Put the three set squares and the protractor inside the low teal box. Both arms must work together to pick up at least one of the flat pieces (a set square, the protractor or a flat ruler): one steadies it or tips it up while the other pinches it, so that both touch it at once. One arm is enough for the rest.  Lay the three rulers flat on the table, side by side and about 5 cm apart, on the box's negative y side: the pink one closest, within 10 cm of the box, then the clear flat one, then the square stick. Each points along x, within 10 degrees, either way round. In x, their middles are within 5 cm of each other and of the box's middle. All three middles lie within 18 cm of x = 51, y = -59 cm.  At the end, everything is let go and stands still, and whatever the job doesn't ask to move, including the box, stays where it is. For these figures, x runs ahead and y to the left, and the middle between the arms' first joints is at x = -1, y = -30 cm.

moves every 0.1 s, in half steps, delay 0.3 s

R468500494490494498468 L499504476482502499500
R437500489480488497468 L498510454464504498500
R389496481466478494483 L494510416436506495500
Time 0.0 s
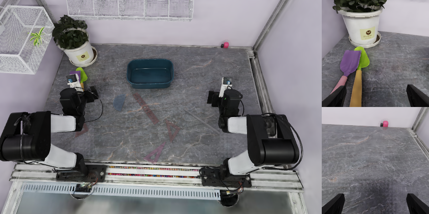C563 R574691374513544589599493489092 L407684378487533593599495516092

R359486481458474492500 L493518392412508494500
R346490471447472489500 L498540366389512491500
R352508457439474487500 L502568340371514490500
R359522445433476483500 L505582314359516487500
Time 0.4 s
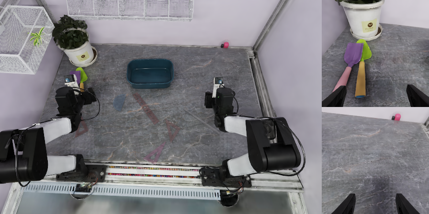C563 R562692373505553585600490500060 L406682372487546588599497516092

R363534439429478479500 L506570301359516485500
R363536435427476478500 L509560315369516486500
R365528434429476477500 L512554329381514486500
R365522434431474479500 L513552361415512490500
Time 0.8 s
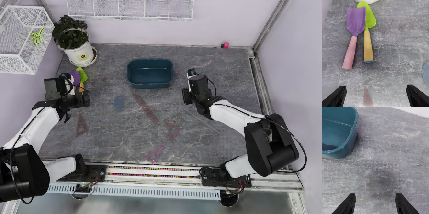C563 R533687371492570571597489522060 L403685357492583556599501513092

R362518431429472479500 L507548390450508492500
R372522428427468480500 L503528428474504497500
R382526424425468478500 L500516452486502499500
R420544428441478481500 L499498478494502500500
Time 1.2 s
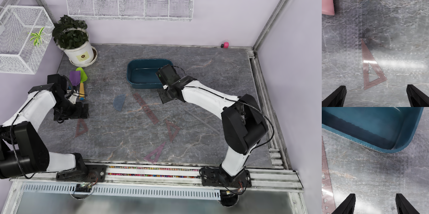C563 R502688367488590542590491543060 L405695336500600506600500507092

R455558430459486482500 L499496482
R495550434471494483500 L499496482
R504526458481498489500 L499496482
R503508478490500494500 L499496484
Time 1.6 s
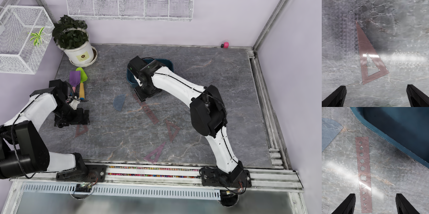C563 R483691365488597520583499555060 L405697332501600502600499507092

R503504486494500496500 L499498486
R501504488494500496500 L500500490
R501504488494500496500 L500500494
R499504488
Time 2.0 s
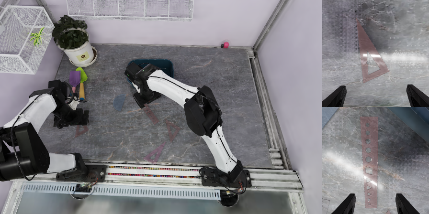C563 R483695359493599512582499557060 L405697331500600501600499506092

R500504490
R500504492
R498502496
hold
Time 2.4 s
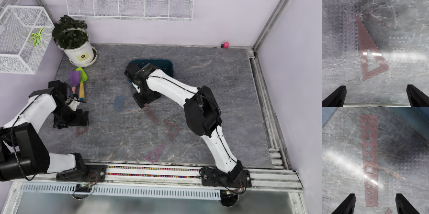C563 R483695359494599511582499557060 L405697330500600500600500506092

hold
hold
hold
R496522498 L500520500
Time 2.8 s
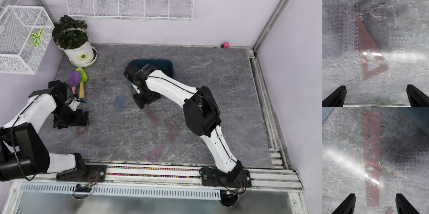C563 R483696358494599510582499557060 L405697330500600500600500506092

R494542496 L500540500
R494562492 L502556500
R494574490 L500562506502502502500
R494562496 L499552514
R494546502 L497540516
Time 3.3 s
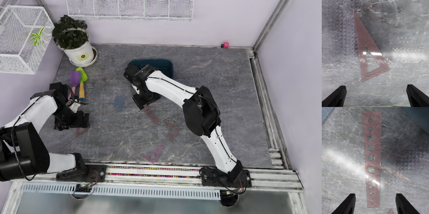C563 R483699357494599510582499557060 L405701328501600499600499506092

R496530506504500506500 L497528520506502502500
R498526506 L499526516
R502526502 L500524510
R502518502 L500524506
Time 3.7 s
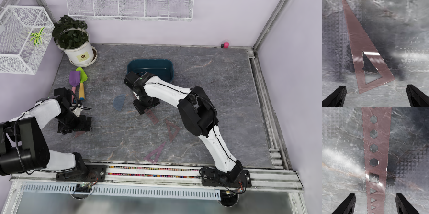C563 R482707356495599509582499557060 L405707328500600499600500506092

R502514502 L500518506
R502508502 L500514506
R504508502 L502510504
R506508500 L502508504
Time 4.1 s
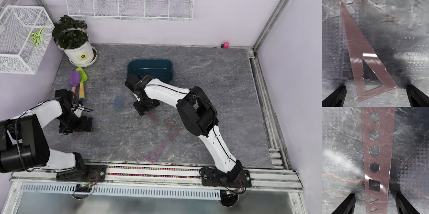C563 R482710356494599509582500557060 L405710329500600500600500506092

R506508502 L502510502
R506508502 L502508502
R506508502 L500508502
R506508500 L500508502
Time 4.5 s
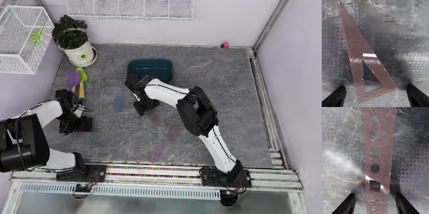C563 R482710356493599510582500557060 L405710329500600500600500506092

R506508500 L500508502
R504508500 L500508502
R504508500498500498460 L502510502500500500460
R506508500498500498460 L502510502500500500460
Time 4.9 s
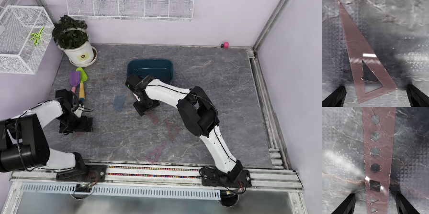C563 R482710356492599510582500557060 L405710329500600500600500506092

R506510500498500496478 L500510500498500500477
R506510498498500496491 L500510496498500500490
R506482492498500496491 L500482498498500500490
R503456486498500496491 L502456498498500500490
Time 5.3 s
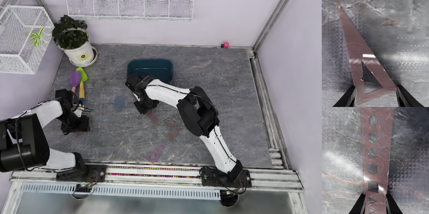C563 R481710356492599511582500557029 L405710329500600501600500505060

R503434484 L500436500
R499414486 L500420506
R494420490 L500438502
R490430496504500506490 L502464494
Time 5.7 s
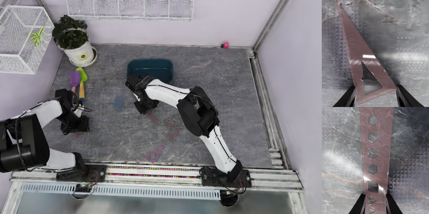C563 R482709356493599510582500557029 L405708329500600500600500505060

R494444496504500506490 L504484490
R492446498506502506490 L502486496
R490446502506502508490 L502486502
R488444503506500508490 L500486504
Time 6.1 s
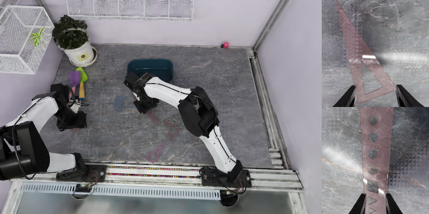C563 R483706354496600507582499558029 L405701330500600501600500505060

R488448505508500508490 L500488506
R488458505506500508490 L498490506
R492478502 L500494504
hold
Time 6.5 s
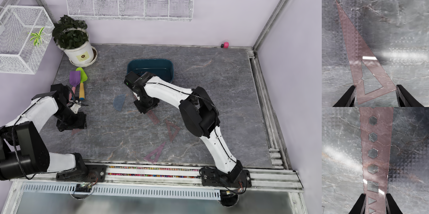C563 R483703354495600507582500557029 L405700329500600499600500505060

R502510500
R502514500
R502512500
R502512500
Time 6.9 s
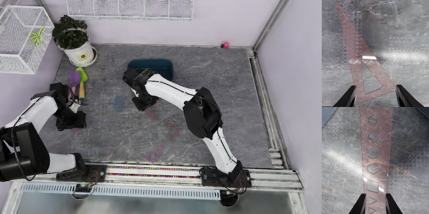C563 R481697354492599510582501557029 L405699329500600500600500505060

R502512500
R502512500
R502512500
R502512500
R502512500
R502480500 L521492527504516502490
R502450500 L543484552508530504490
R502394502502500502490 L576472590514554505490
R504354500 L595472610516568507490
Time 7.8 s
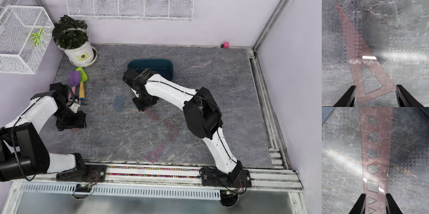C563 R482698354493599510582500557029 L405699330500600501600500504060

R549376526504514502490 L606472621518578509490
R596416549502530500490 L608470627521582511490
R640472569498542496490 L606470629521584511490
R657480591500552498490 L607470633523586513490
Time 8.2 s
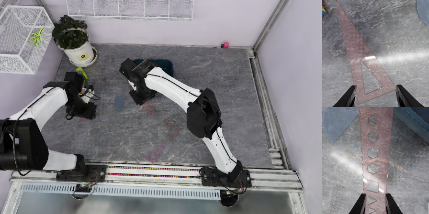C563 R479682356489598513582502557029 L418693344499600509597503477060

R645470597508552504490 L606472631523588513490
R631462598514548507490 L608472631523590515490
R623460598518546509490 L610474631523592515490
R621462600518546509490 L612474631523594515490
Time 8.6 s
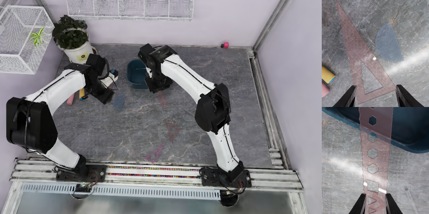C563 R503680371495599512594501533029 L439685368502597524575514436060

R611480593516544507490 L612478625521596517490
R598500589514542505490 L614480621519598517490
R561546563506528502490 L603514599511588517490
R530586541496514498490 L590546578501578516490
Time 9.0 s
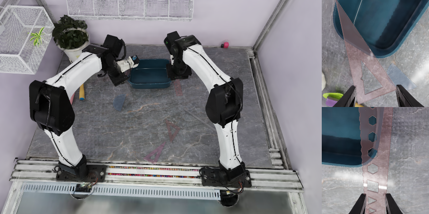C563 R523678385495598518600503509029 L457677391509593537540530414060

R505610520490504494490 L560602539485554517490
R499616512488500495490 L539636516473534515490
R500606510490500494490 L524650497469520514490
R502594510494500496490 L520642495471512511490
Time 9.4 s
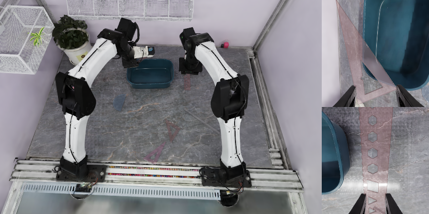C563 R532686393497598518600503496029 L470674408516590541509541409060

R502570510 L516614491478510505490
R502552510 L514588491486508501490
R500528510 L512558489490508498490
R502514510 L514544493494506498490
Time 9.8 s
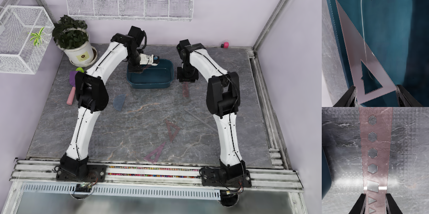C563 R532705393500600510600500496029 L473695411511595528498529404060

R502506508 L514532497496506496490
R504506504 L514532497496506496490
R504504502 L514534495496506496490
R504504500 L514534495494506498490
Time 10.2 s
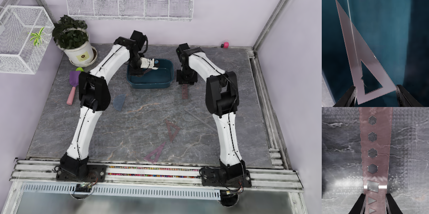C563 R532708394500599511600501496030 L473698410510596526497527404060

R506504500 L510532494494506498490
R506504500 L508522496496504498490
R504502500 L504512498
L502506500
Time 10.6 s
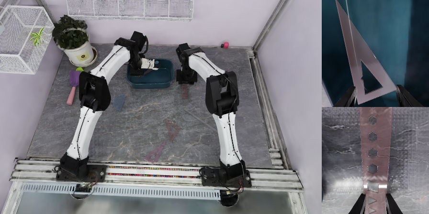C563 R532708394500599512600501496030 L474700410511596525496526404060

L500504498
L498504498
L498504498
L498504498
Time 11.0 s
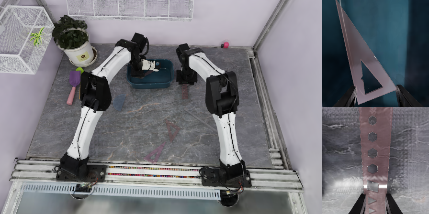C563 R532708394500599512600500496030 L475702409513596524495525403060

hold
hold
hold
R500500500500500500517 L498498500500500502515
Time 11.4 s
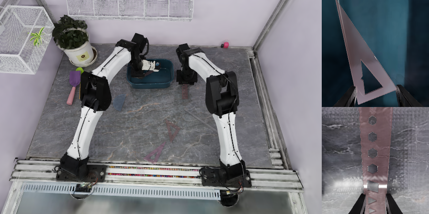C563 R532708394500599512600500496030 L475702409513596524495525403060

R500500500500500500517 L500498500500500500515
R500468496500500500513 L498462500506498498511
R500436494 L498428498512498495500
R498400460498496500540 L494370494521496489500
R497370430500494502540 L496304498533494484500
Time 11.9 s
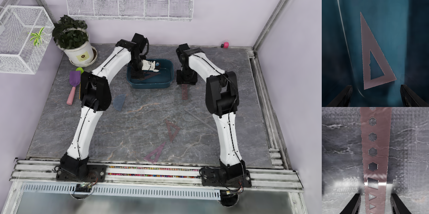C563 R532708394500599512600500496045 L475702409513596524495525403073

R496386378498492502527 L477284471533472478511
R492406344500488502507 L457300440525452475511
R484438333500486504500 L427376391501430478506
R478462343502486506500 L412432376487414479500
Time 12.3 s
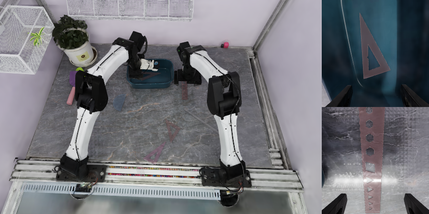C563 R534699385501600508600499497088 L473687406516594530498531405079

R461472356504486506500 L406482376479396477500
R449474358502486508500 L402504381475384475500
R418476372500482508500 L410524418487372471500
R398482383496480508500 L422538452496364468500
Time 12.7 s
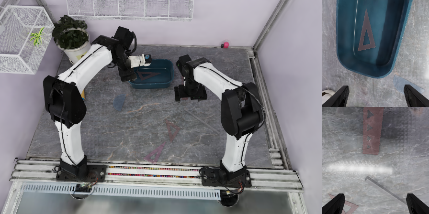C563 R533695355503600502600496507091 L463676384513595528532522408084

R410504414496488508500 L441548485506364468500
R437524435496498508500 L454552508510364467500
R470520465498506506500 L465548522517400475500
R485506489500508506500 L471546525519436483500
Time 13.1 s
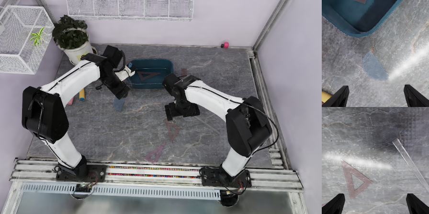C563 R518694335502600501597498522091 L450687368508598520580506441084

R486492501502506508500 L479516531521464489500
R488492499502504506500 L488490535522480493500
R490492494 L492472536520486495500
R492492494 L491472526516490499500
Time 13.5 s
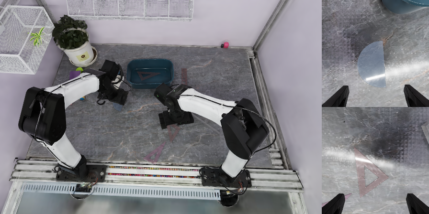C563 R516698331502600500598498521091 L446699365506597521596500473084

R494492492 L489476519512490499500
R496492494 L489476515510492500500
R498492496 L489478513510494502500
R498492498 L490482508508496502500
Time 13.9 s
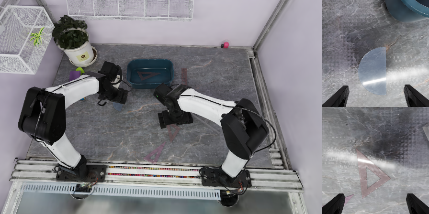C563 R515698331501600500598499519091 L446700368508596526597498477084

R500492500 L494490504
R500494500
R502496500 L498504498
L500504498
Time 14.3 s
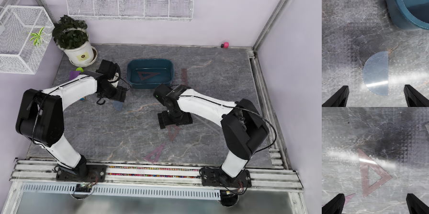C563 R515697331500600500598500519091 L445697370507595531598499480084

hold
hold
hold
L500522498
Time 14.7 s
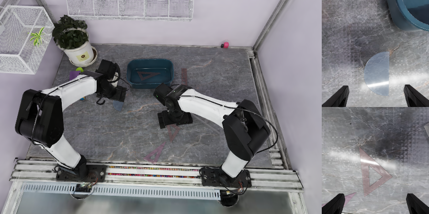C563 R515697331499600501598501519091 L444697370506595531598500480084

L502542498
L502556500498502500500
L502564504
L504556508
L504546508
L504534510
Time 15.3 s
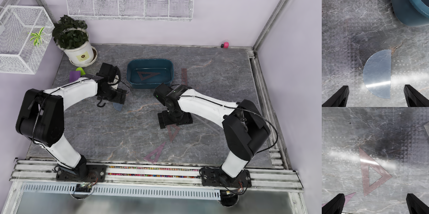C563 R515697331499600501598500519091 L444701369506595531598500480084

L504530508
L502532502
L500532496
L500526496
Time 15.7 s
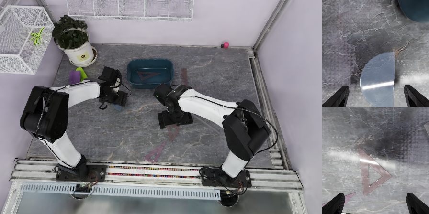C563 R515697331500600500598500519091 L444707369507595532598500480084

L500520498
L502516500
L500516498
L500514498
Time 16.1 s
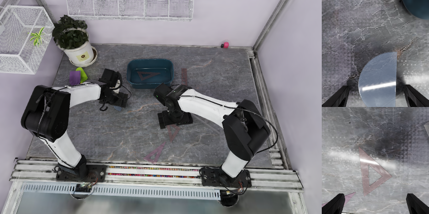C563 R515697331500600500598500519091 L444709369507595532598500480084

L500510498
L500510496
L500510496
L500510494496502500461
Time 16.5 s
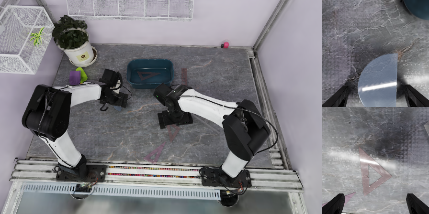C563 R515697331500600500598500519091 L444710369507594532598500480084

L500510494496502500461
L500510492496502500479
L500512490494502502491
L498474490494502502491
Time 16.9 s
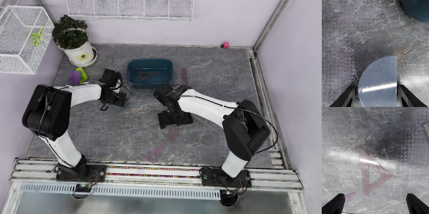C563 R515697331500600500598500519091 L444710370507594533598500480061

L498434490494502502491
L500388494
L502346500
L504328508508500496490
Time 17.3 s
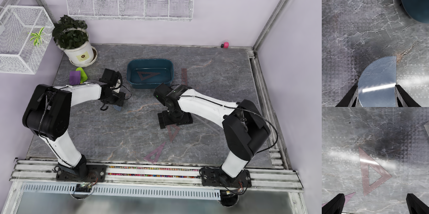C563 R515697331500600500598500519091 L444709369506595530598500479055

L502336504510500496490
L500390492
L497436484
L497460486
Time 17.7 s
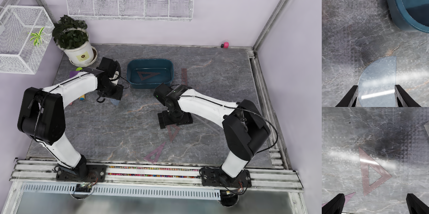C563 R515697331500600500598500519091 L445690371506595530598500479055

L502460496506500498490
L504456504510500496490
L504456506512500495490
L504456510514500495490
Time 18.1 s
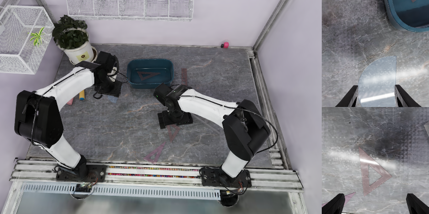C563 R515697331500600500598500519091 L444688369505597526598501479055

L505462512512500495490
L504478510508500498490
L502496504
L500506498
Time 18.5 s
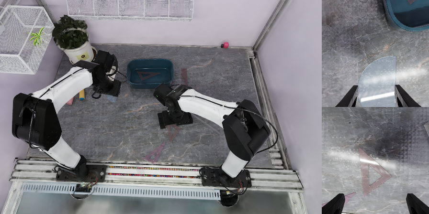C563 R515697331500600500598500519091 L444683369506595530598500479055

L502506498
L500506498
L500506498
L500506498
L502506498
L500506498
L500506498
L500504500
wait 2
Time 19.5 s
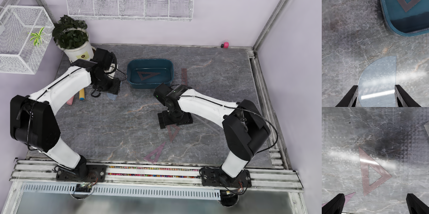C563 R515697331500600500598500519091 L444682370507595531598500479055

hold
L523494525502502498490
L546486550506504494490
L582474590512506489490
L608468615513508487490
L622466628515510485490
L624466626513510485490
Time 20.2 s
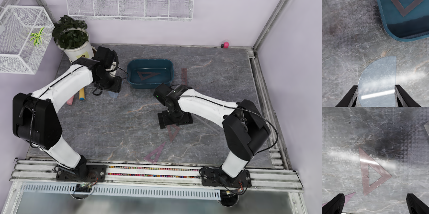C563 R515697331500600500598500519091 L449680376509594533597499477055

L618476618511510485490
L613488611511510485490
L582540574498506494490
L554588541484504503490
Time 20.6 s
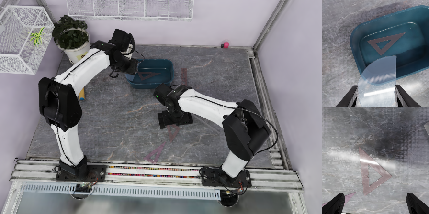C563 R515697331500600500598500519091 L467674396518589542596495471055

L525626511473500511490
L510640498471500513490
L506634492473500511490
L506618494476500509490
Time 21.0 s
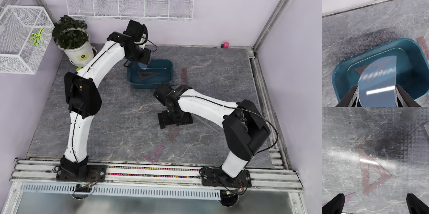C563 R515697331500600500598500519091 L480678411523587544594492467055

L508590498486500505490
L508570500492500502490
L508542498
L508530500
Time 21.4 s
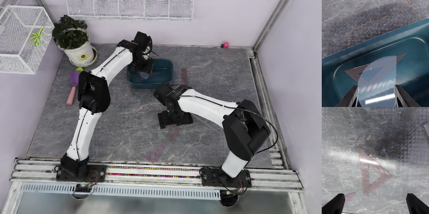C563 R515697331500600500598500519091 L480700410517593531595494468055

L506528498
L506528496
L506526496
L506524496
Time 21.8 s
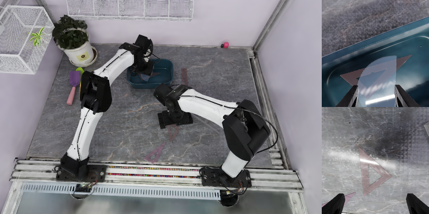C563 R515697331500600500598500519091 L480702410517593532595494468055

L506524496
L504518496
L502508498
L502496502
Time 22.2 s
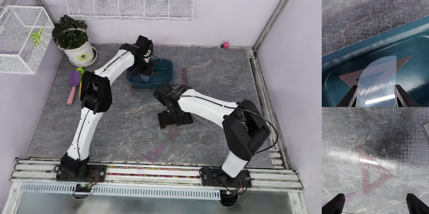C563 R515697331500600500598500519091 L480703410517594531595494468055

L500494502
L500494502
L500494502
L500494502
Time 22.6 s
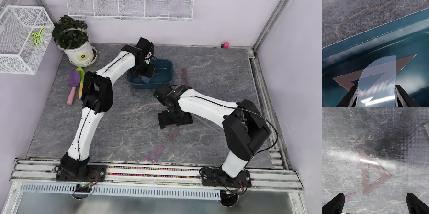C563 R515697331500600500598500519091 L481706410516594530595493468055

L500494502
L500494502
L500494502
L500494502
L500494502
R500520500 L500494502502500500515
R502540500 L500494500502500500515
R504556500 L496466494502500500511
R500562502 L493438488506500498500
R494554506 L489388477510500496500
R492548508 L482340467514500493500
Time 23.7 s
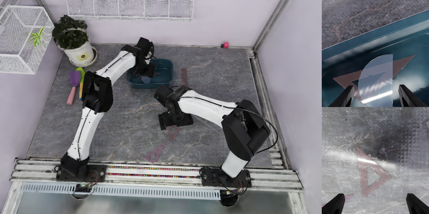C563 R516700329500600500598500519091 L481705410516594530595493468069

R492540510 L469326439512500495500
R492536508 L454340412506502498500
R496534504 L434406373490502508500
R498532502 L425458355479504515500
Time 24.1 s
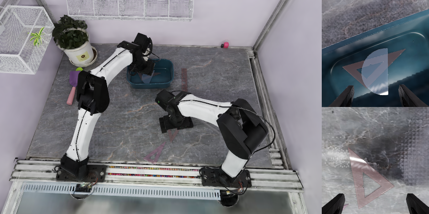C563 R516706329500600500598500519091 L480692407518593533595493468069

R500526500 L418498346471504519500
R500522500 L416510342467506520500
R500520500 L416520344465508522500
R500518500 L416524346463510524500
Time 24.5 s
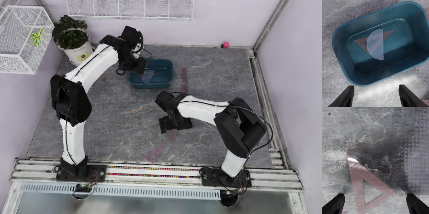C563 R516708330499600501598501519091 L471675390517593531595493468069

R500518500 L423554360463512524500
R500518500 L426582369465512524500
R500514500 L439582393475510517500
R500508500 L450564418488506511500
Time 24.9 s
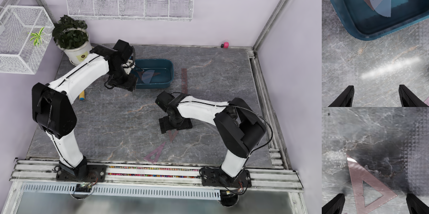C563 R516709330499600502598501519091 L460679367509599514594496467069

R502508500 L470526461502506504500
R502506498 L483502487508504502500
R502508498498500498461 L490492500506504502500
R502508498498500498461 L488496497
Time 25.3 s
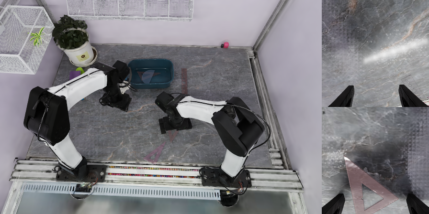C563 R516710330499600501598501519091 L452692349501600497593498464069

R500508498498500500479 L488498491
R500508498498500500490 L488498491
R500484498498500500490 L488498491
R500458498498500500490 L490498492
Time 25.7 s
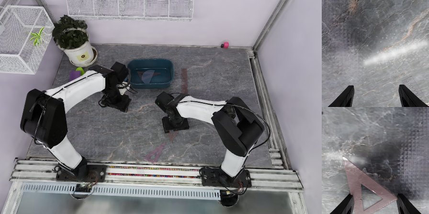C563 R516710330500600501598500519063 L452692350502600500593498463069

R498426498 L494498492
R496394502 L496500492
R496386502 L496502492
R500392498 L498502496
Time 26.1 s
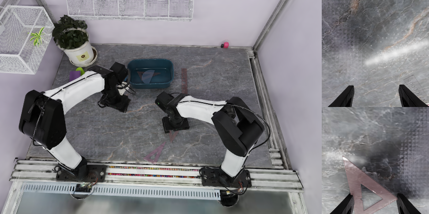C563 R516709330501600500598499519063 L451692349501600501593500462069

R506426492
R507454488
R508468490
R502470494
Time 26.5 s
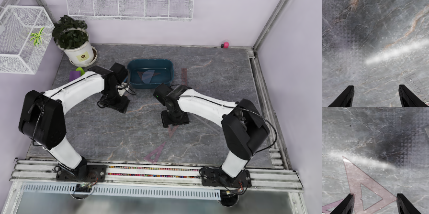C563 R515697331499600501598500519063 L450692349500600500592500462069

R500470498
R498470500
R496472502
R494478502
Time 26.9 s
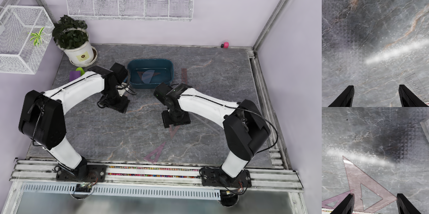C563 R516696330502600499598499519063 L450692349500600500592500462069

R496490500
hold
hold
hold
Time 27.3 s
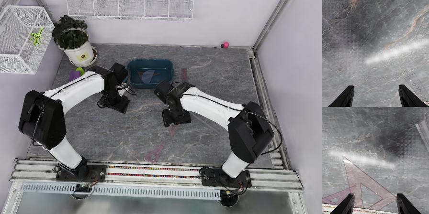C563 R516692330500600501598500519063 L450692349500600500592500462069

hold
R491490528504486500490 L517500469506510492460
R485480557510472502490 L533500436511520485460
R469462604520448503490 L557498389519534473460
R464462632526428503490 L580492366526546463471
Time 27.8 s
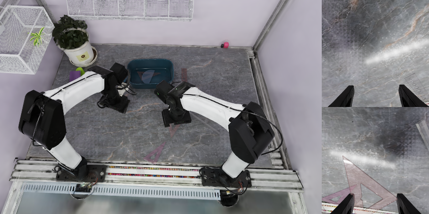C563 R516691330499600501598501521063 L450692348500600500592500462050

R463464646530414499490 L593492357528550457481
R463466650534406496490 L599494357528550455500
R459470652538402494490 L601496359528546453500
R455474654540400492490 L601496359526544451500
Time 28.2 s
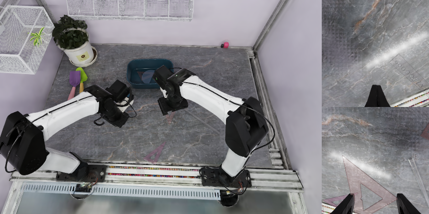C563 R510683346492599511591503541063 L456692328510599507583496444000

R452484659549400486490 L598496365526542449500
R450490663557402481490 L596496373527540447500
R446502663563404479490 L582512410520520459500
R442506673569406479490 L569526441513502469500
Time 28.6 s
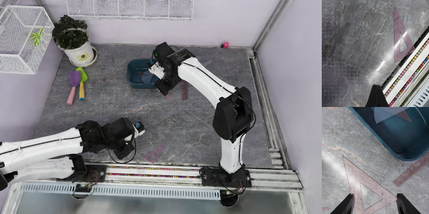C563 R504674375483595528561488579063 L471692297537592511552489415000

R446526657565414481490 L553516483507486478500
R449542639557422481490 L538504500503484482500
R461574598533446484490 L530490509501488484500
R465594570515466489490 L522492507501492486500
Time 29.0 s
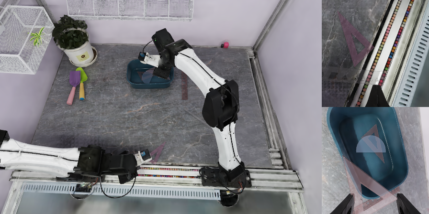C563 R497674398475586545520459589063 L479698283549587511537491408000

R472604539502480492490 L516496505502494490500
R477606523494488494490 L514498505502496492500
R481588517496492498490 L510500504502496496500
R483570513 L506502502
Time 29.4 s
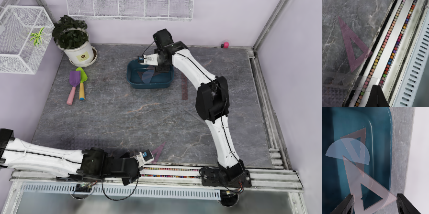C563 R495686410473584548497450587063 L481697283553584514541490409000

R485546511
R486536511
R486530509
R488530507
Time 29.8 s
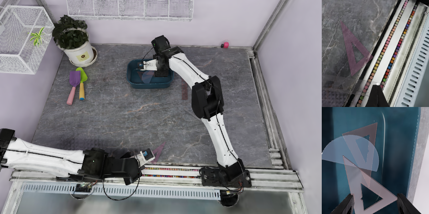C563 R495695411474586545494452588063 L483696284554583515542489410000

R488532505
R490532504
R492532502
R496528498
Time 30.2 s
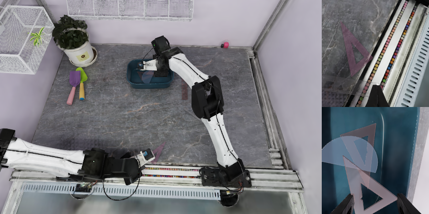C563 R494695411473585546494451587063 L483696284554582516542489410000

R496518498
R498504500
R498496502
R498494500
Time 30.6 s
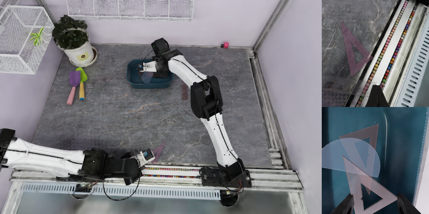C563 R493699412473585545494452587063 L483696284554583516542489410000

R498494500
R498494500
R500496500
R500494500
R500494500
R500494500
R500496500
R500494500500500500514
R500494500500500500514
R498462498504502504511
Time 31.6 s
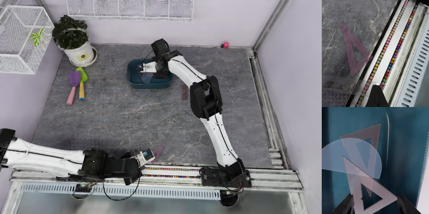C563 R493700412472585545494452587063 L483697284554583516542489410000

R498432496508502506500
R498382492515504511500
R495330486521506517500
R486322449511524521484
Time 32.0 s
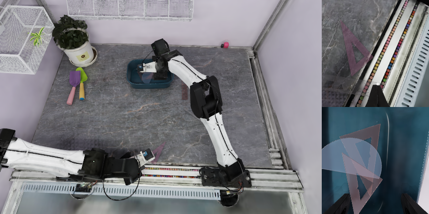C563 R493699412472585545494452587076 L483697284554583516542490410000

R474338413497540524484
R466404370475556523491
R464464344459568520500
R474510331447576517500
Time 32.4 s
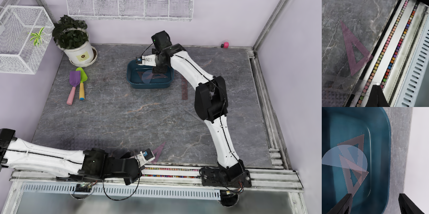C563 R491676407468579553504446584061 L483697284554583516542490410000

R484522335445584515500
R488524338451590516500
R490518342459592518500
R491522346469596518500
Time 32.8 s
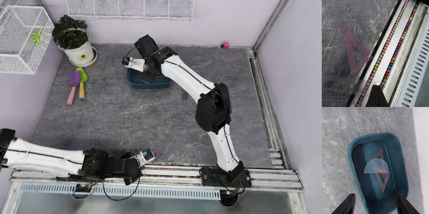C563 R481673385472585545528463589060 L483697284554583516542490410000

R485524353477598519500
R483534361481598517500
R481540365485600517500
R484546379487598517500
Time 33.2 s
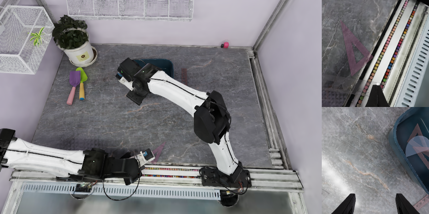C563 R474680358482593533561485578060 L483697284554583516542490410000

R487550391489598517500
R496552424495576512500
R500556456500554508500
R507544488504534502500
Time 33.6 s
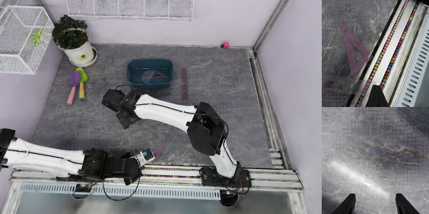C563 R467690330489596527590497544060 L483697284554583516542490410000

R510528506506522500500
R509514514508514498500
R513512511508510496500
R515512511508506494500
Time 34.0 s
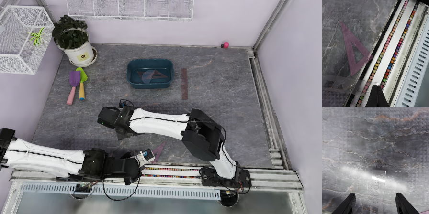C563 R466695323490596526596503526060 L483697284554583516542490410000

R516512509508506494500
R514512507506504494500
R510508506504502496500
R504502502
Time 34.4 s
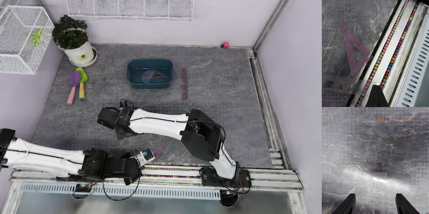C563 R466696324491595528597502524060 L483697284554583516542490410000

hold
hold
hold
hold
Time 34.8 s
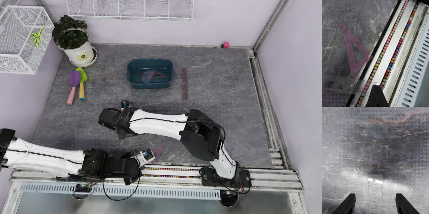C563 R468697325493595530597500522060 L483697284554583516542490410000

R500520496 L498516492500500506500
R500538494 L495534486501502514500
R500550492 L492546490501500520500
R494554494 L490544500503498520500
R490542498 L494532504503496514500
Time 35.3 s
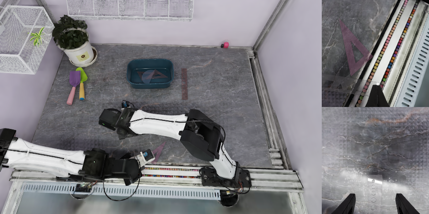C563 R468699324493595530597500523060 L482699282551585515541491409000

R488530501 L496522506502496510500
R488520503 L500514506502496506500
R490516502 L502510506504496504500
R494516498 L502508506
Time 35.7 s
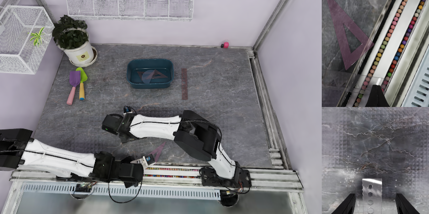C563 R469707323495595530597498523060 L479707282539591515541497409000

R500518496 L502506506504496502500
R500512496 L502502506
R498508498 L502500506
R502508498 L502500506
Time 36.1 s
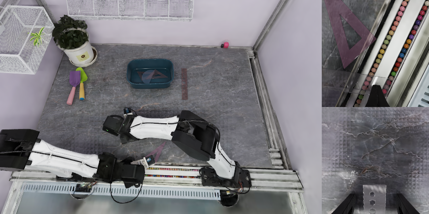C563 R468709323493595530597500523060 L478709282536592516541499409000

R502508496 L502500506
R502508496 L502500506
R502508496 L500500506
R502508496498498500460 L500500504
R502508496498498498460
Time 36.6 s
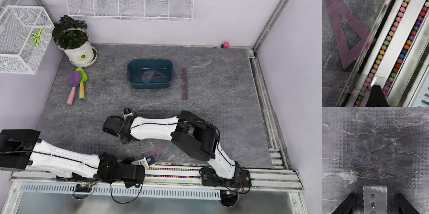C563 R468709324493595531597500523060 L478709282536592516542499409000

R502508496496498498478 L496504502
R504510494496498498491 L492506500500500504500
R504510494496498498491 L492506500
R504508496496500498491 L492506500
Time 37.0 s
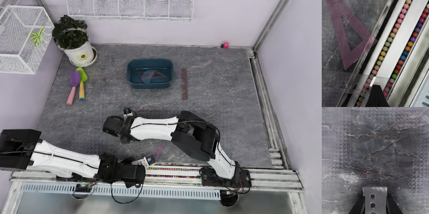C563 R468709324492594532597500523030 L478709282536592517543500410000

R504508496 L492506500
R504508496 L492506500
R504508496 L492506500
R504508496 L492506500
R504508496 L492506500
R504508496 L492506500
R504508496 L506484500500500494500
R504508496 L518464499497500482500
R504508496 L528436497495500470500
R504508496 L538412496494500458500
R502480496 L517402483494502464500
R502452498 L493404474495502474500
R500432500 L487432477495500486500
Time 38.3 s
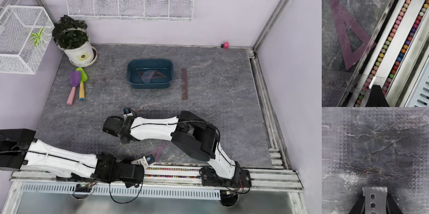C563 R468709324492594532597500523030 L480705282542589517543497410000

R496414504 L496454490498498490500
R492420506 L502478500500496496500
R492432510506500506490 L506482502500498494500
R495444512506500506490 L512478499500498492500
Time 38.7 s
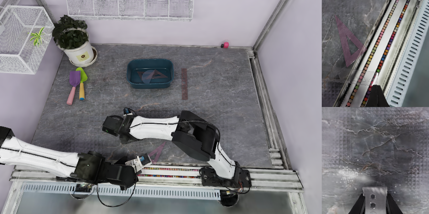C563 R468708323494596529597499523030 L479694279553584514540490409000

R493444512508500508490 L514476499500500490500
R489444515508500510490 L514476497500500490500
R487444515508500510490 L512480497498500490500
R487446515508500510490 L510486498498500494500
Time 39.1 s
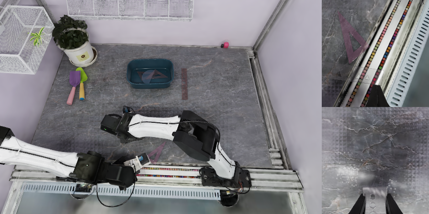C563 R469706322496596527597497524030 L478694279551585515542491410000

R489452515508500510490 L506494500
R495472512506500506490 L504496500
R500492508
R502508504
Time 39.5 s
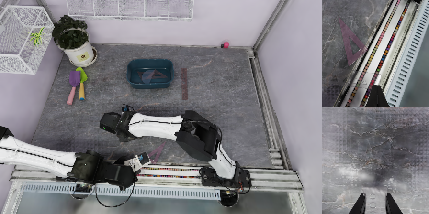C563 R467700323492596528597501523030 L480691279554583515542489410000

R502510502
R502510502
R500510500
R500510500
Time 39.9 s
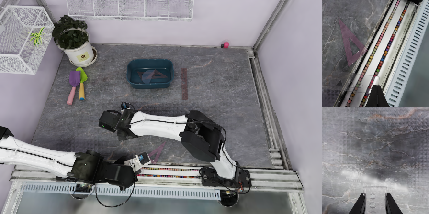C563 R467697323492595530597501524030 L480691279554583515542489410000

R500510498
R500508500
R500508500
R500508500
R527506519500502498490 L509500518499506514500
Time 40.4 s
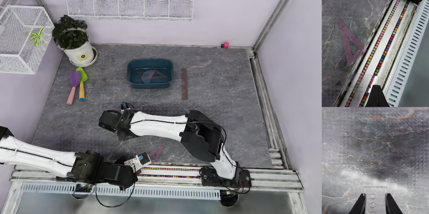C563 R467697323492595530597501524030 L480691279554583514541488410000

R554500537500504498490 L514500535497512530500
R599502565500510500490 L523500561495522556500
R628488584502512502490 L519506571490536579500
R633472594504510510490 L509520564486544589500
R623470596507506514490 L490530551482548591500
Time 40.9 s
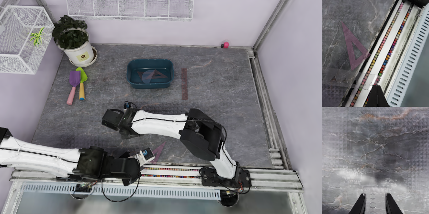C563 R473701327496595529597497522030 L483690284548586513543490410000

R615478597505502512490 L467550528485540571500
R611486599504500510490 L457558516488528549500
R601490607504498510490 L450544502491518530500
R598488613504498510490 L460528494493510520500
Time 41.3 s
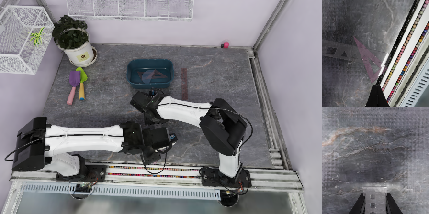C563 R498700343501595530599496511030 L494690298517598506534500406000

R586484624504496510490 L465522490493508516500
R578484632506496508490 L465522490493504516500
R565490645506496508490 L465520490495504516500
R561496645504496506490 L465522490495502516500
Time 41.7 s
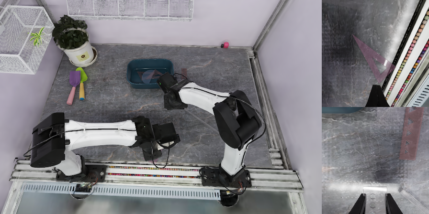C563 R520701361502595531600496503030 L492694300508600503526501403000

R557498645502496506490 L469520489495502514500
R555498642500496506490 L478514493497502512500
R557500637498498506490 L488506497498500506500
R558504631496500506490
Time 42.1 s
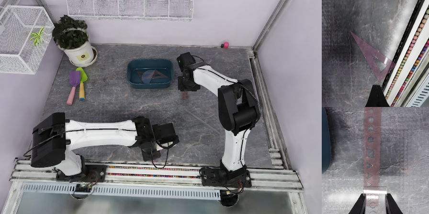C563 R535700387503594535600498498030 L490695300505600502525501403000

R549526598490498504490
R541546566482496503490
R517560515480494503490
R495560488482492503490
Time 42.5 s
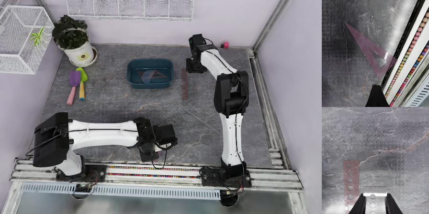C563 R548699417503592540600499493030 L488697299500600500524500403000

R485542471484492505490
R481518485492494504490
R480510491496496506490
R482510493496496506490
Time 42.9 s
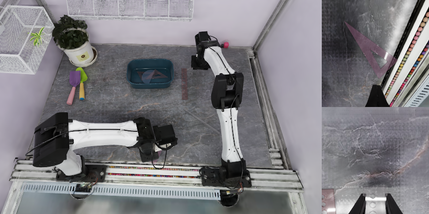C563 R553707420505594533600497494030 L488697299500600500524500403000

R480510493496496506490
R480510493496496506490
R484508493496496504490
R488508493
R494508494
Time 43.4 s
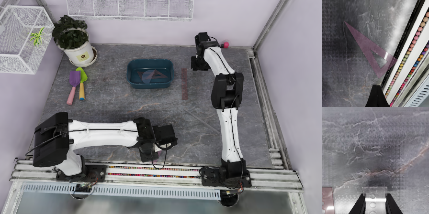C563 R553707420504594533600498494030 L488697299500600500524500403000

R498506496
R502506498
R502504498
hold
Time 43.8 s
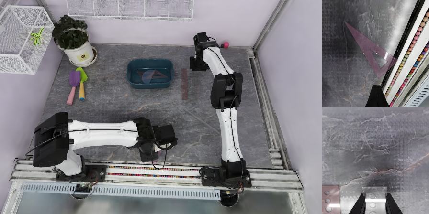C563 R550708419502595532600499496030 L488697299500600500524500403000

hold
R502496502
hold
hold
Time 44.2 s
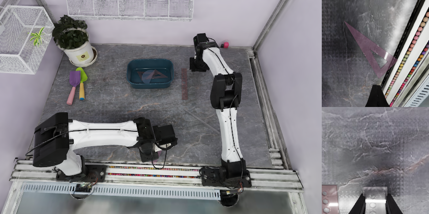C563 R550709419502595531600499496030 L488697299500600500524500403000

R502496502
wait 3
R500496502500500500517 L502518500
R500496502500500502517 L500538500
R501466488504500502512 L500554500
R501436474508500502500 L502560500
R503414428502482498489 L508552502
R501390396498464494489 L508546502
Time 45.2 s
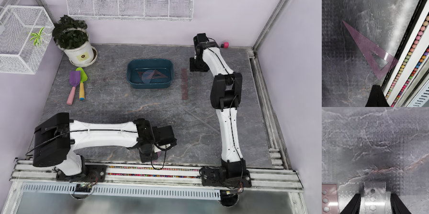C563 R551709419502595530600499496045 L487700299501600500524500403000

R498392370496446490494 L510536504
R495406354493436488500 L506534502
R494434336487430489500 L502534500
R494454330483428489500 L496534500
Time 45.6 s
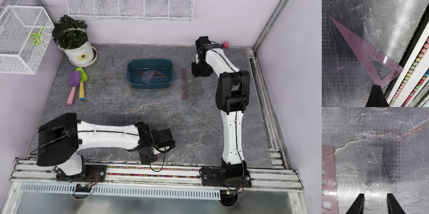C563 R552703404502597523600497505035 L487706299501600501524500403000

R498468326482426491500 L496532500
R497474322482426493500 L496528500
R499482322480420495500 L498524500
R497488322478416497500 L494522498
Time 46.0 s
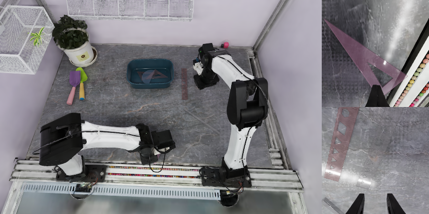C563 R552694374502599513591493541035 L487709299502600501524500403000

R497512360484438499500 L495522522
R499532392490462500500 L496520546
R497528440496482502500 L497520570
R495512478502492504500 L498522584502504508500
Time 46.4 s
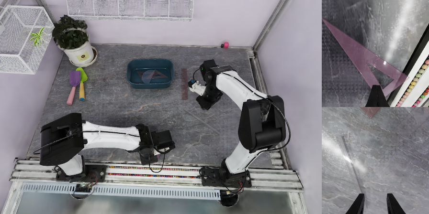C563 R553693350502600503572496569035 L487709299503600500525500403000

R492494502508496506500 L500520580502508508500
R492490504508498506500 L502516574502510506500
R494490498504498504500 L500516548502510506500
R496490494 L499516526502510506500
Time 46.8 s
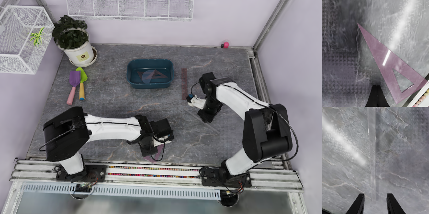C563 R553698340503600499564500577035 L487710310503600499529498404000

R496492494 L500482500502510506500
R498496494 L504448490502508506500
R498500494 L503422484502506506500
R500502494 L507404480502506502500
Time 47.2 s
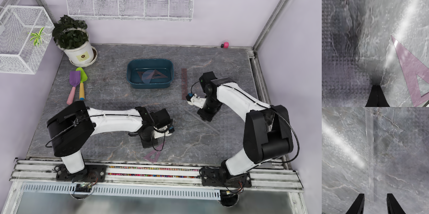C563 R552697341501600501564498577035 L487710315503600499527498404000

R500502496 L503428482
L495462486500502506500
L490488490498500508500
L494496494498500508500
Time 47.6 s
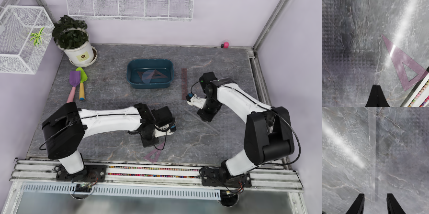C563 R552697340501600501563499577035 L489700314504600500525499403000

L500496496
L504494498
L506496500
hold
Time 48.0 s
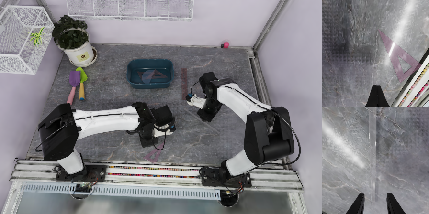C563 R552697340501600501563499578035 L487697313501600499526499403000

L500506500
L498508500
L498506500
hold
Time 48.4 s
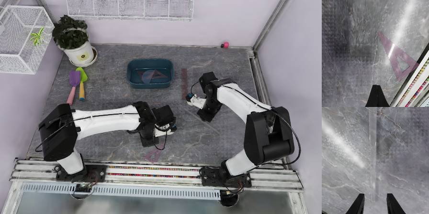C563 R552697340501600501563499578035 L488696313501600500525500403000

hold
hold
L505506480500486498500
L510510461500470498500
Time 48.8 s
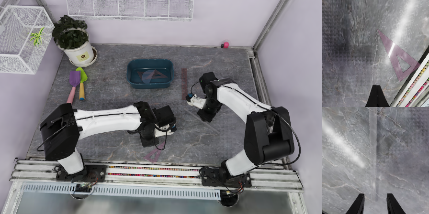C563 R552697340501600501563499578035 L488697313500600500525500403000

L517518437500448498500
L518524423498432498500
L515528437500434498500
L510532455500440498500
L505542480500456498500
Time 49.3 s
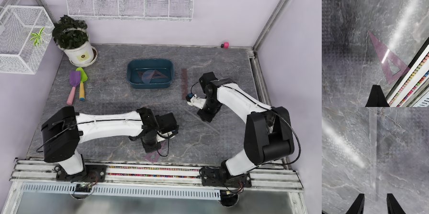C563 R552697340501600501563499578035 L490698306500600500537500407000

L502550492500472498500
L500548498500484498500
L502540500500492498500
L504530502
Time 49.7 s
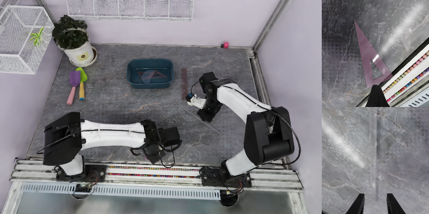C563 R552697340501600501563499578035 L492702299500600500558500419000

L502528500
L496528500
L492530498
L492526498
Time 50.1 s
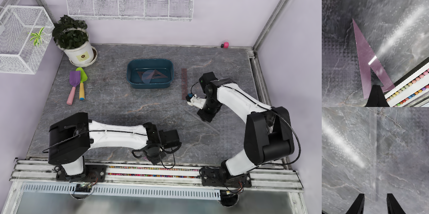C563 R552697340501600501563499578035 L492708299501600500562499422000

L492522498
L490522498
L490520498
L495522518
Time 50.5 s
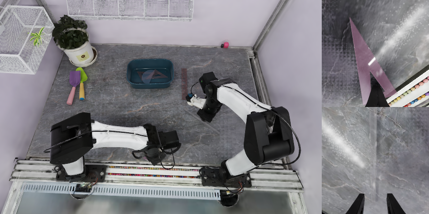C563 R552697340501600501563499578035 L492709298501600500562499422000

L500520540
L507520558
L512520578
L510520580
L508520576506504502500
L501522554506506504500
L496520534506506504500
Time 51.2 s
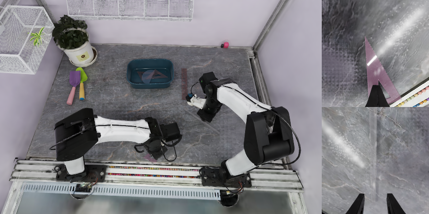C563 R552697340501600501563499578035 L495709306502600497564497423000

L490484506504504504500
L487446487
L485422471502502502540
L486402459504502498540
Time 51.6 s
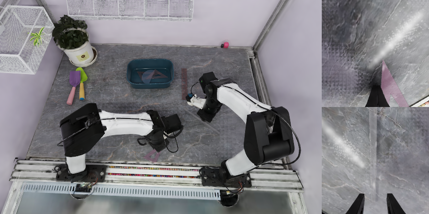C563 R552697340501600501563499578035 L496710311502600499563498422000

L488422469504500496540
L487452485502498498540
L488480499500496502538
L490488502500496502518
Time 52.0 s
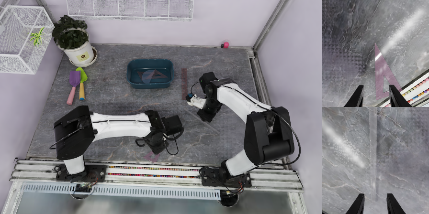C563 R552697340501600501563499578035 L495702307501600499561499421043

L496488504
L498488506
L500488506
L500490504
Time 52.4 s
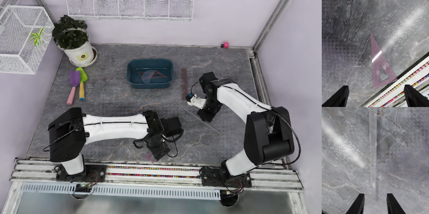C563 R552697340501600501563499578035 L493699305500600499562499421084

L502492504
L502492504
L502494504
L500496502
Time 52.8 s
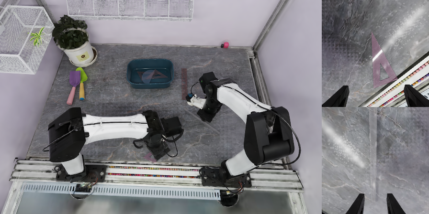C563 R552697340501600501563499578035 L493698305499600499562500421084

hold
hold
hold
hold
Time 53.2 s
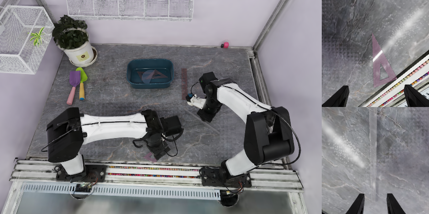C563 R552697340501600501563499578035 L493697306501600500562499422084

R500520498 L497510476
R498540496 L492518452
R498556496 L489532440
R496562500 L489544434
R494550508 L496552458
R495538512506502502500 L501554478
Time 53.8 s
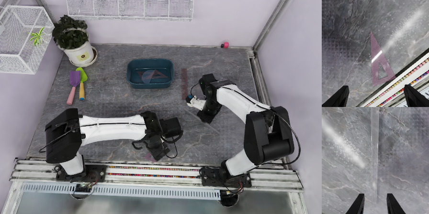C563 R552701338501600499563500578035 L492698301500600500562500422084

R495528514506502502500 L506548492
R497526512506502502500 L504546494
R498522508 L500546494
R498518504 L496548492
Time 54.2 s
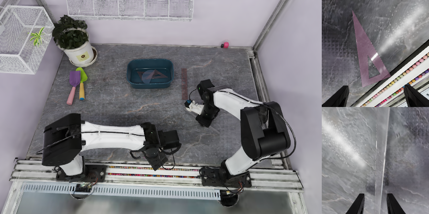C563 R552707338501600499563500578035 L492703297501600500563499422084

R498512506 L492548492498502506500
R498510504 L490546490498502506500
R500508502 L490540490498504506500
R500508502 L490534490498504506500
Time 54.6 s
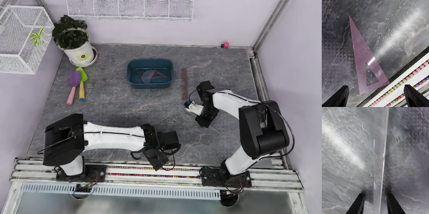C563 R552709338501600500563499578035 L493706297504600500563498423084

R500508500 L490530492498504506500
R500508500 L490530490498504508500
R500506500 L488530491498504508500
R500504500 L488530491498504508500
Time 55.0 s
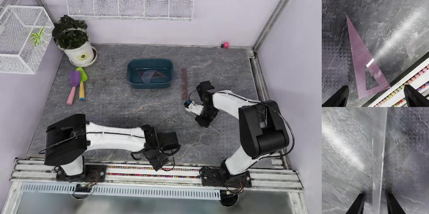C563 R552710339501600501563499578035 L493707297504600500563498423084

R500504500 L488524491498502506500
R500504500 L494514494
R500504500 L498506496
R500504500 L498506496
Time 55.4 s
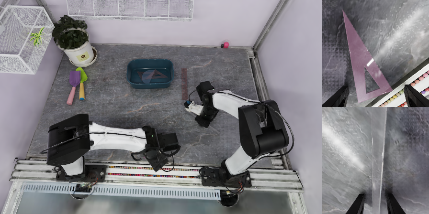C563 R552710339501600501563499578035 L492710296502600500563499422084

R500506500500500500466 L496506496498502502461
R500506500500500500466 L496508496498500502461
R502506500500500500486 L500506494496500500479
R504506502500500498492 L500502494496500500491
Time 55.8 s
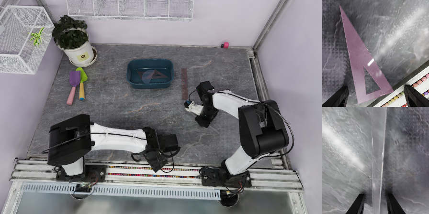C563 R551710338500600500563500578015 L491710297501600502563501422066

R502480502500500498492 L500476494496500500491
R502452502500500498492 L498448496498500502491
R502434504 L502428496
R500418506 L504410498
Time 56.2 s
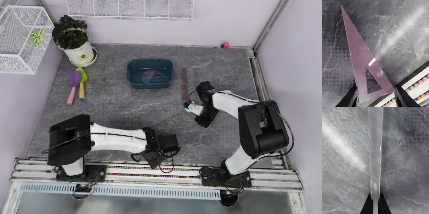C563 R551710338500600500563500578009 L491710296501600501562500422055

R500432504 L506422500
R500454498 L504440500
R502472494 L500458500
R502478496 L502464500
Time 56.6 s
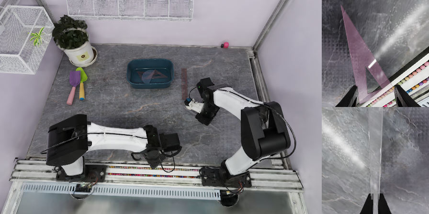C563 R551703340501600501563499578009 L491704296499600500562500421055

R500478500 L508464502500498494490
R498478502 L510464502500498492490
R498478504 L512468503502498492490
R498482506 L508478504502498494490
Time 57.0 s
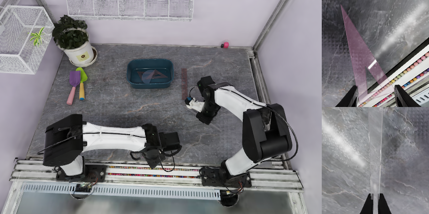C563 R552702338502600499563500578009 L490703295497600499562501421055

R498490504 L502490502
hold
hold
hold
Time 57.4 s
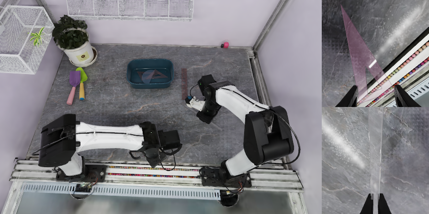C563 R552699339501600501563499578009 L492698296501600500562499421055

hold
R506502534500518502492 L498492532502506498490
R513502567500534502492 L495480562504512498490
R526504617500560502492 L489464609508520496490
R537512644496580502492 L485450641512530493490
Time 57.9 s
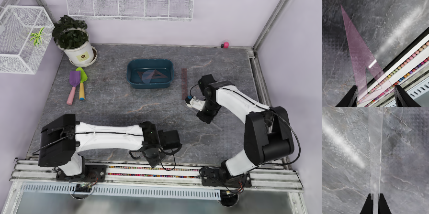C563 R552699339501600501563499577009 L491698296501600500562499422055

R542516656496592502492 L480444657514538495490
R542516656494598502492 L478444661516546497490
R539518638492602502492 L478452659514550499490
R536520626490604502492 L476466657512552501490
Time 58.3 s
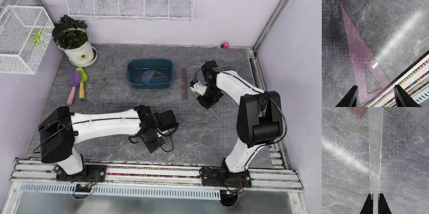C563 R556698363501600504586498552009 L490692316505600503559499419055

R531542593488576503492 L473484655512552507490
R527564567486548503492 L473490653512552507490
R519576523484524501492 L477492653518552507490
R512576501486512501492 L480492657522550507490
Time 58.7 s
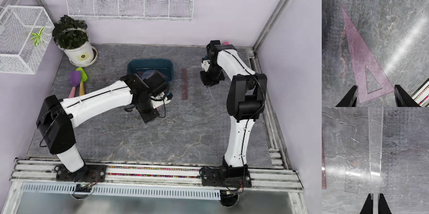C563 R561698387501600507599498512009 L487681340511599511547505412055

R507554488490508500492 L482502661526550507490
R506536492494504500492 L482510667528548507490
R506532494494504500492 L482518671530548507490
R504528498 L487520677534546506490
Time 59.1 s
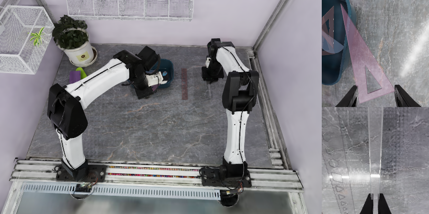C563 R564705393501600502600499498009 L483676369513597521528516405055

R504528498 L490536667530544507490
R504528500 L495552652526542505490
R504526500 L501590604506532508490
R504520498 L505620562490524508490
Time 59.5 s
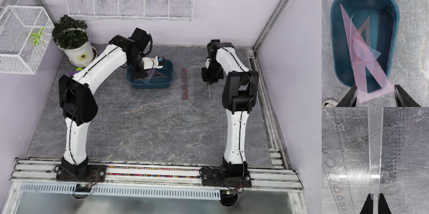C563 R564706393501600501600499497009 L479676396515593533511532406055

R502510498 L507630526481516511490
L504630508476512509490
L504606498480508507490
L504586498484508505490
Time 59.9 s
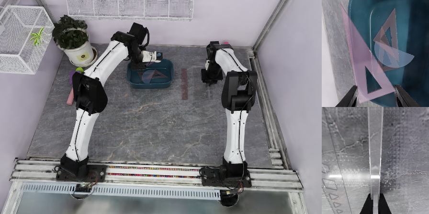C563 R564709393501600500600499497009 L478686409515593535500535406055

L504558496490506502490
L506540502494506500490
L504534500494506498490
L504534500496504498490
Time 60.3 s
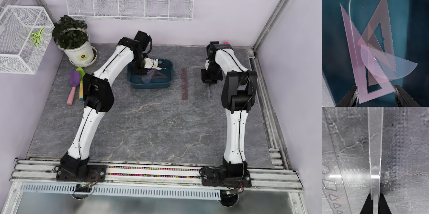C563 R563709393501600500600499497009 L478698410512596526497527404055

L504536500496504498490
L506538498494504500490
L504526502
L504518504
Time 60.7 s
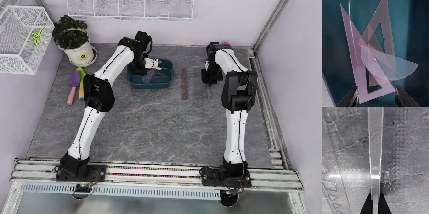C563 R563709393501600500600499497009 L478700409511596525496526403055

L502512500
hold
hold
hold
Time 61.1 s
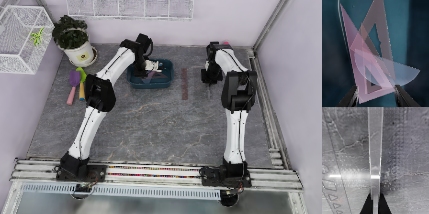C563 R563709393501600500600499497009 L478703409512596524495524403055

R500498500500500500516 L500498502502500500515
R500498500500500500516 L500496502502500500515
R501468484500500500513 L498470498504500498511
R502440468 L496444492508500496500
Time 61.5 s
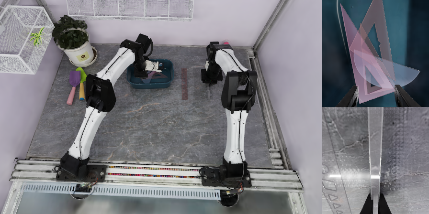C563 R563709393501600500600499497011 L479703409512596523495524403058

R504412424502498500540 L491396482514500491500
R505384392506496502540 L491340480523498487500
R503388394510496502528 L487308475523484485500
R502408420514496501507 L478310463517468485500
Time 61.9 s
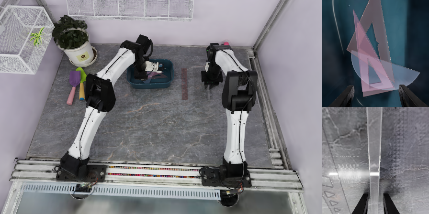C563 R564708387501600495600499497042 L477704407511597521494521402069

R500450462512496501500 L465386432490448490500
R499482486506496500500 L449464404462434498500
R498494506506496500500 L445518403454444506500
R498494508506496500500 L448536408459460512500
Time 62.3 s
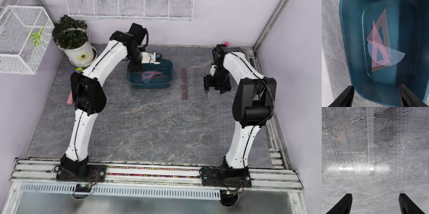C563 R565693371501600497600499496070 L477680405517593532503532405069

R498492508504496500500 L463518434475476511500
R500492506504496500500 L476488461490486506500
R500492506 L485462483502490502500
R500492506 L487460489506492502500
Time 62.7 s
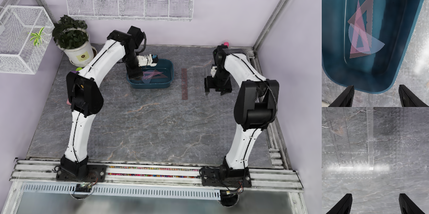C563 R565693370501600498600499497070 L470686391508599512524510404069

R500492506 L488460491506494502500
R500492504 L488462491506494502500
R500492504 L490468492504494500500
R500492504 L492480494
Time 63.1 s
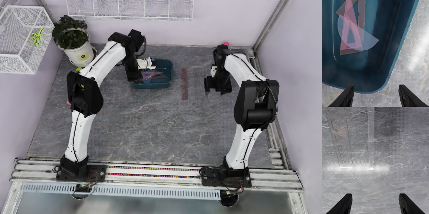C563 R565693370501600498600499498070 L470686390507599512526509404069

R500492504 L494498496
R500492504 L498508496
R500494504 L500508498
R500494502 L500508500
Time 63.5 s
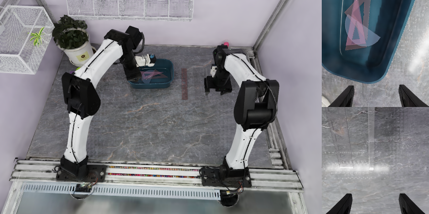C563 R565693370501600499600499498070 L469680390507599515529512405069

L500506500
L502506502
L502506500
L500506500
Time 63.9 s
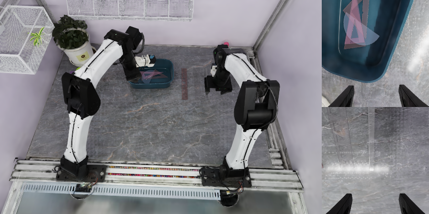C563 R565692370501600500600499498070 L468680389507599514529512405069

L500506502
L500506500
L502504500
L502504500
L502504500
L500504502
L500504502
L500504502
L502504500
L502504502
L502504500
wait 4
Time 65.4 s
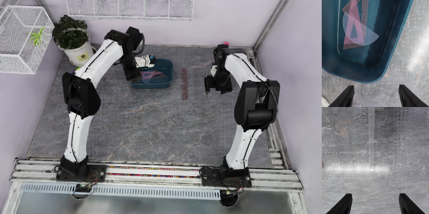C563 R565692370501600500600499498070 L468681389507599514529511405069

hold
hold
hold
hold
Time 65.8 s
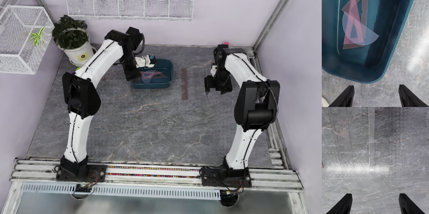C563 R565692370501600500600499498070 L468681389506599514529511405069

done
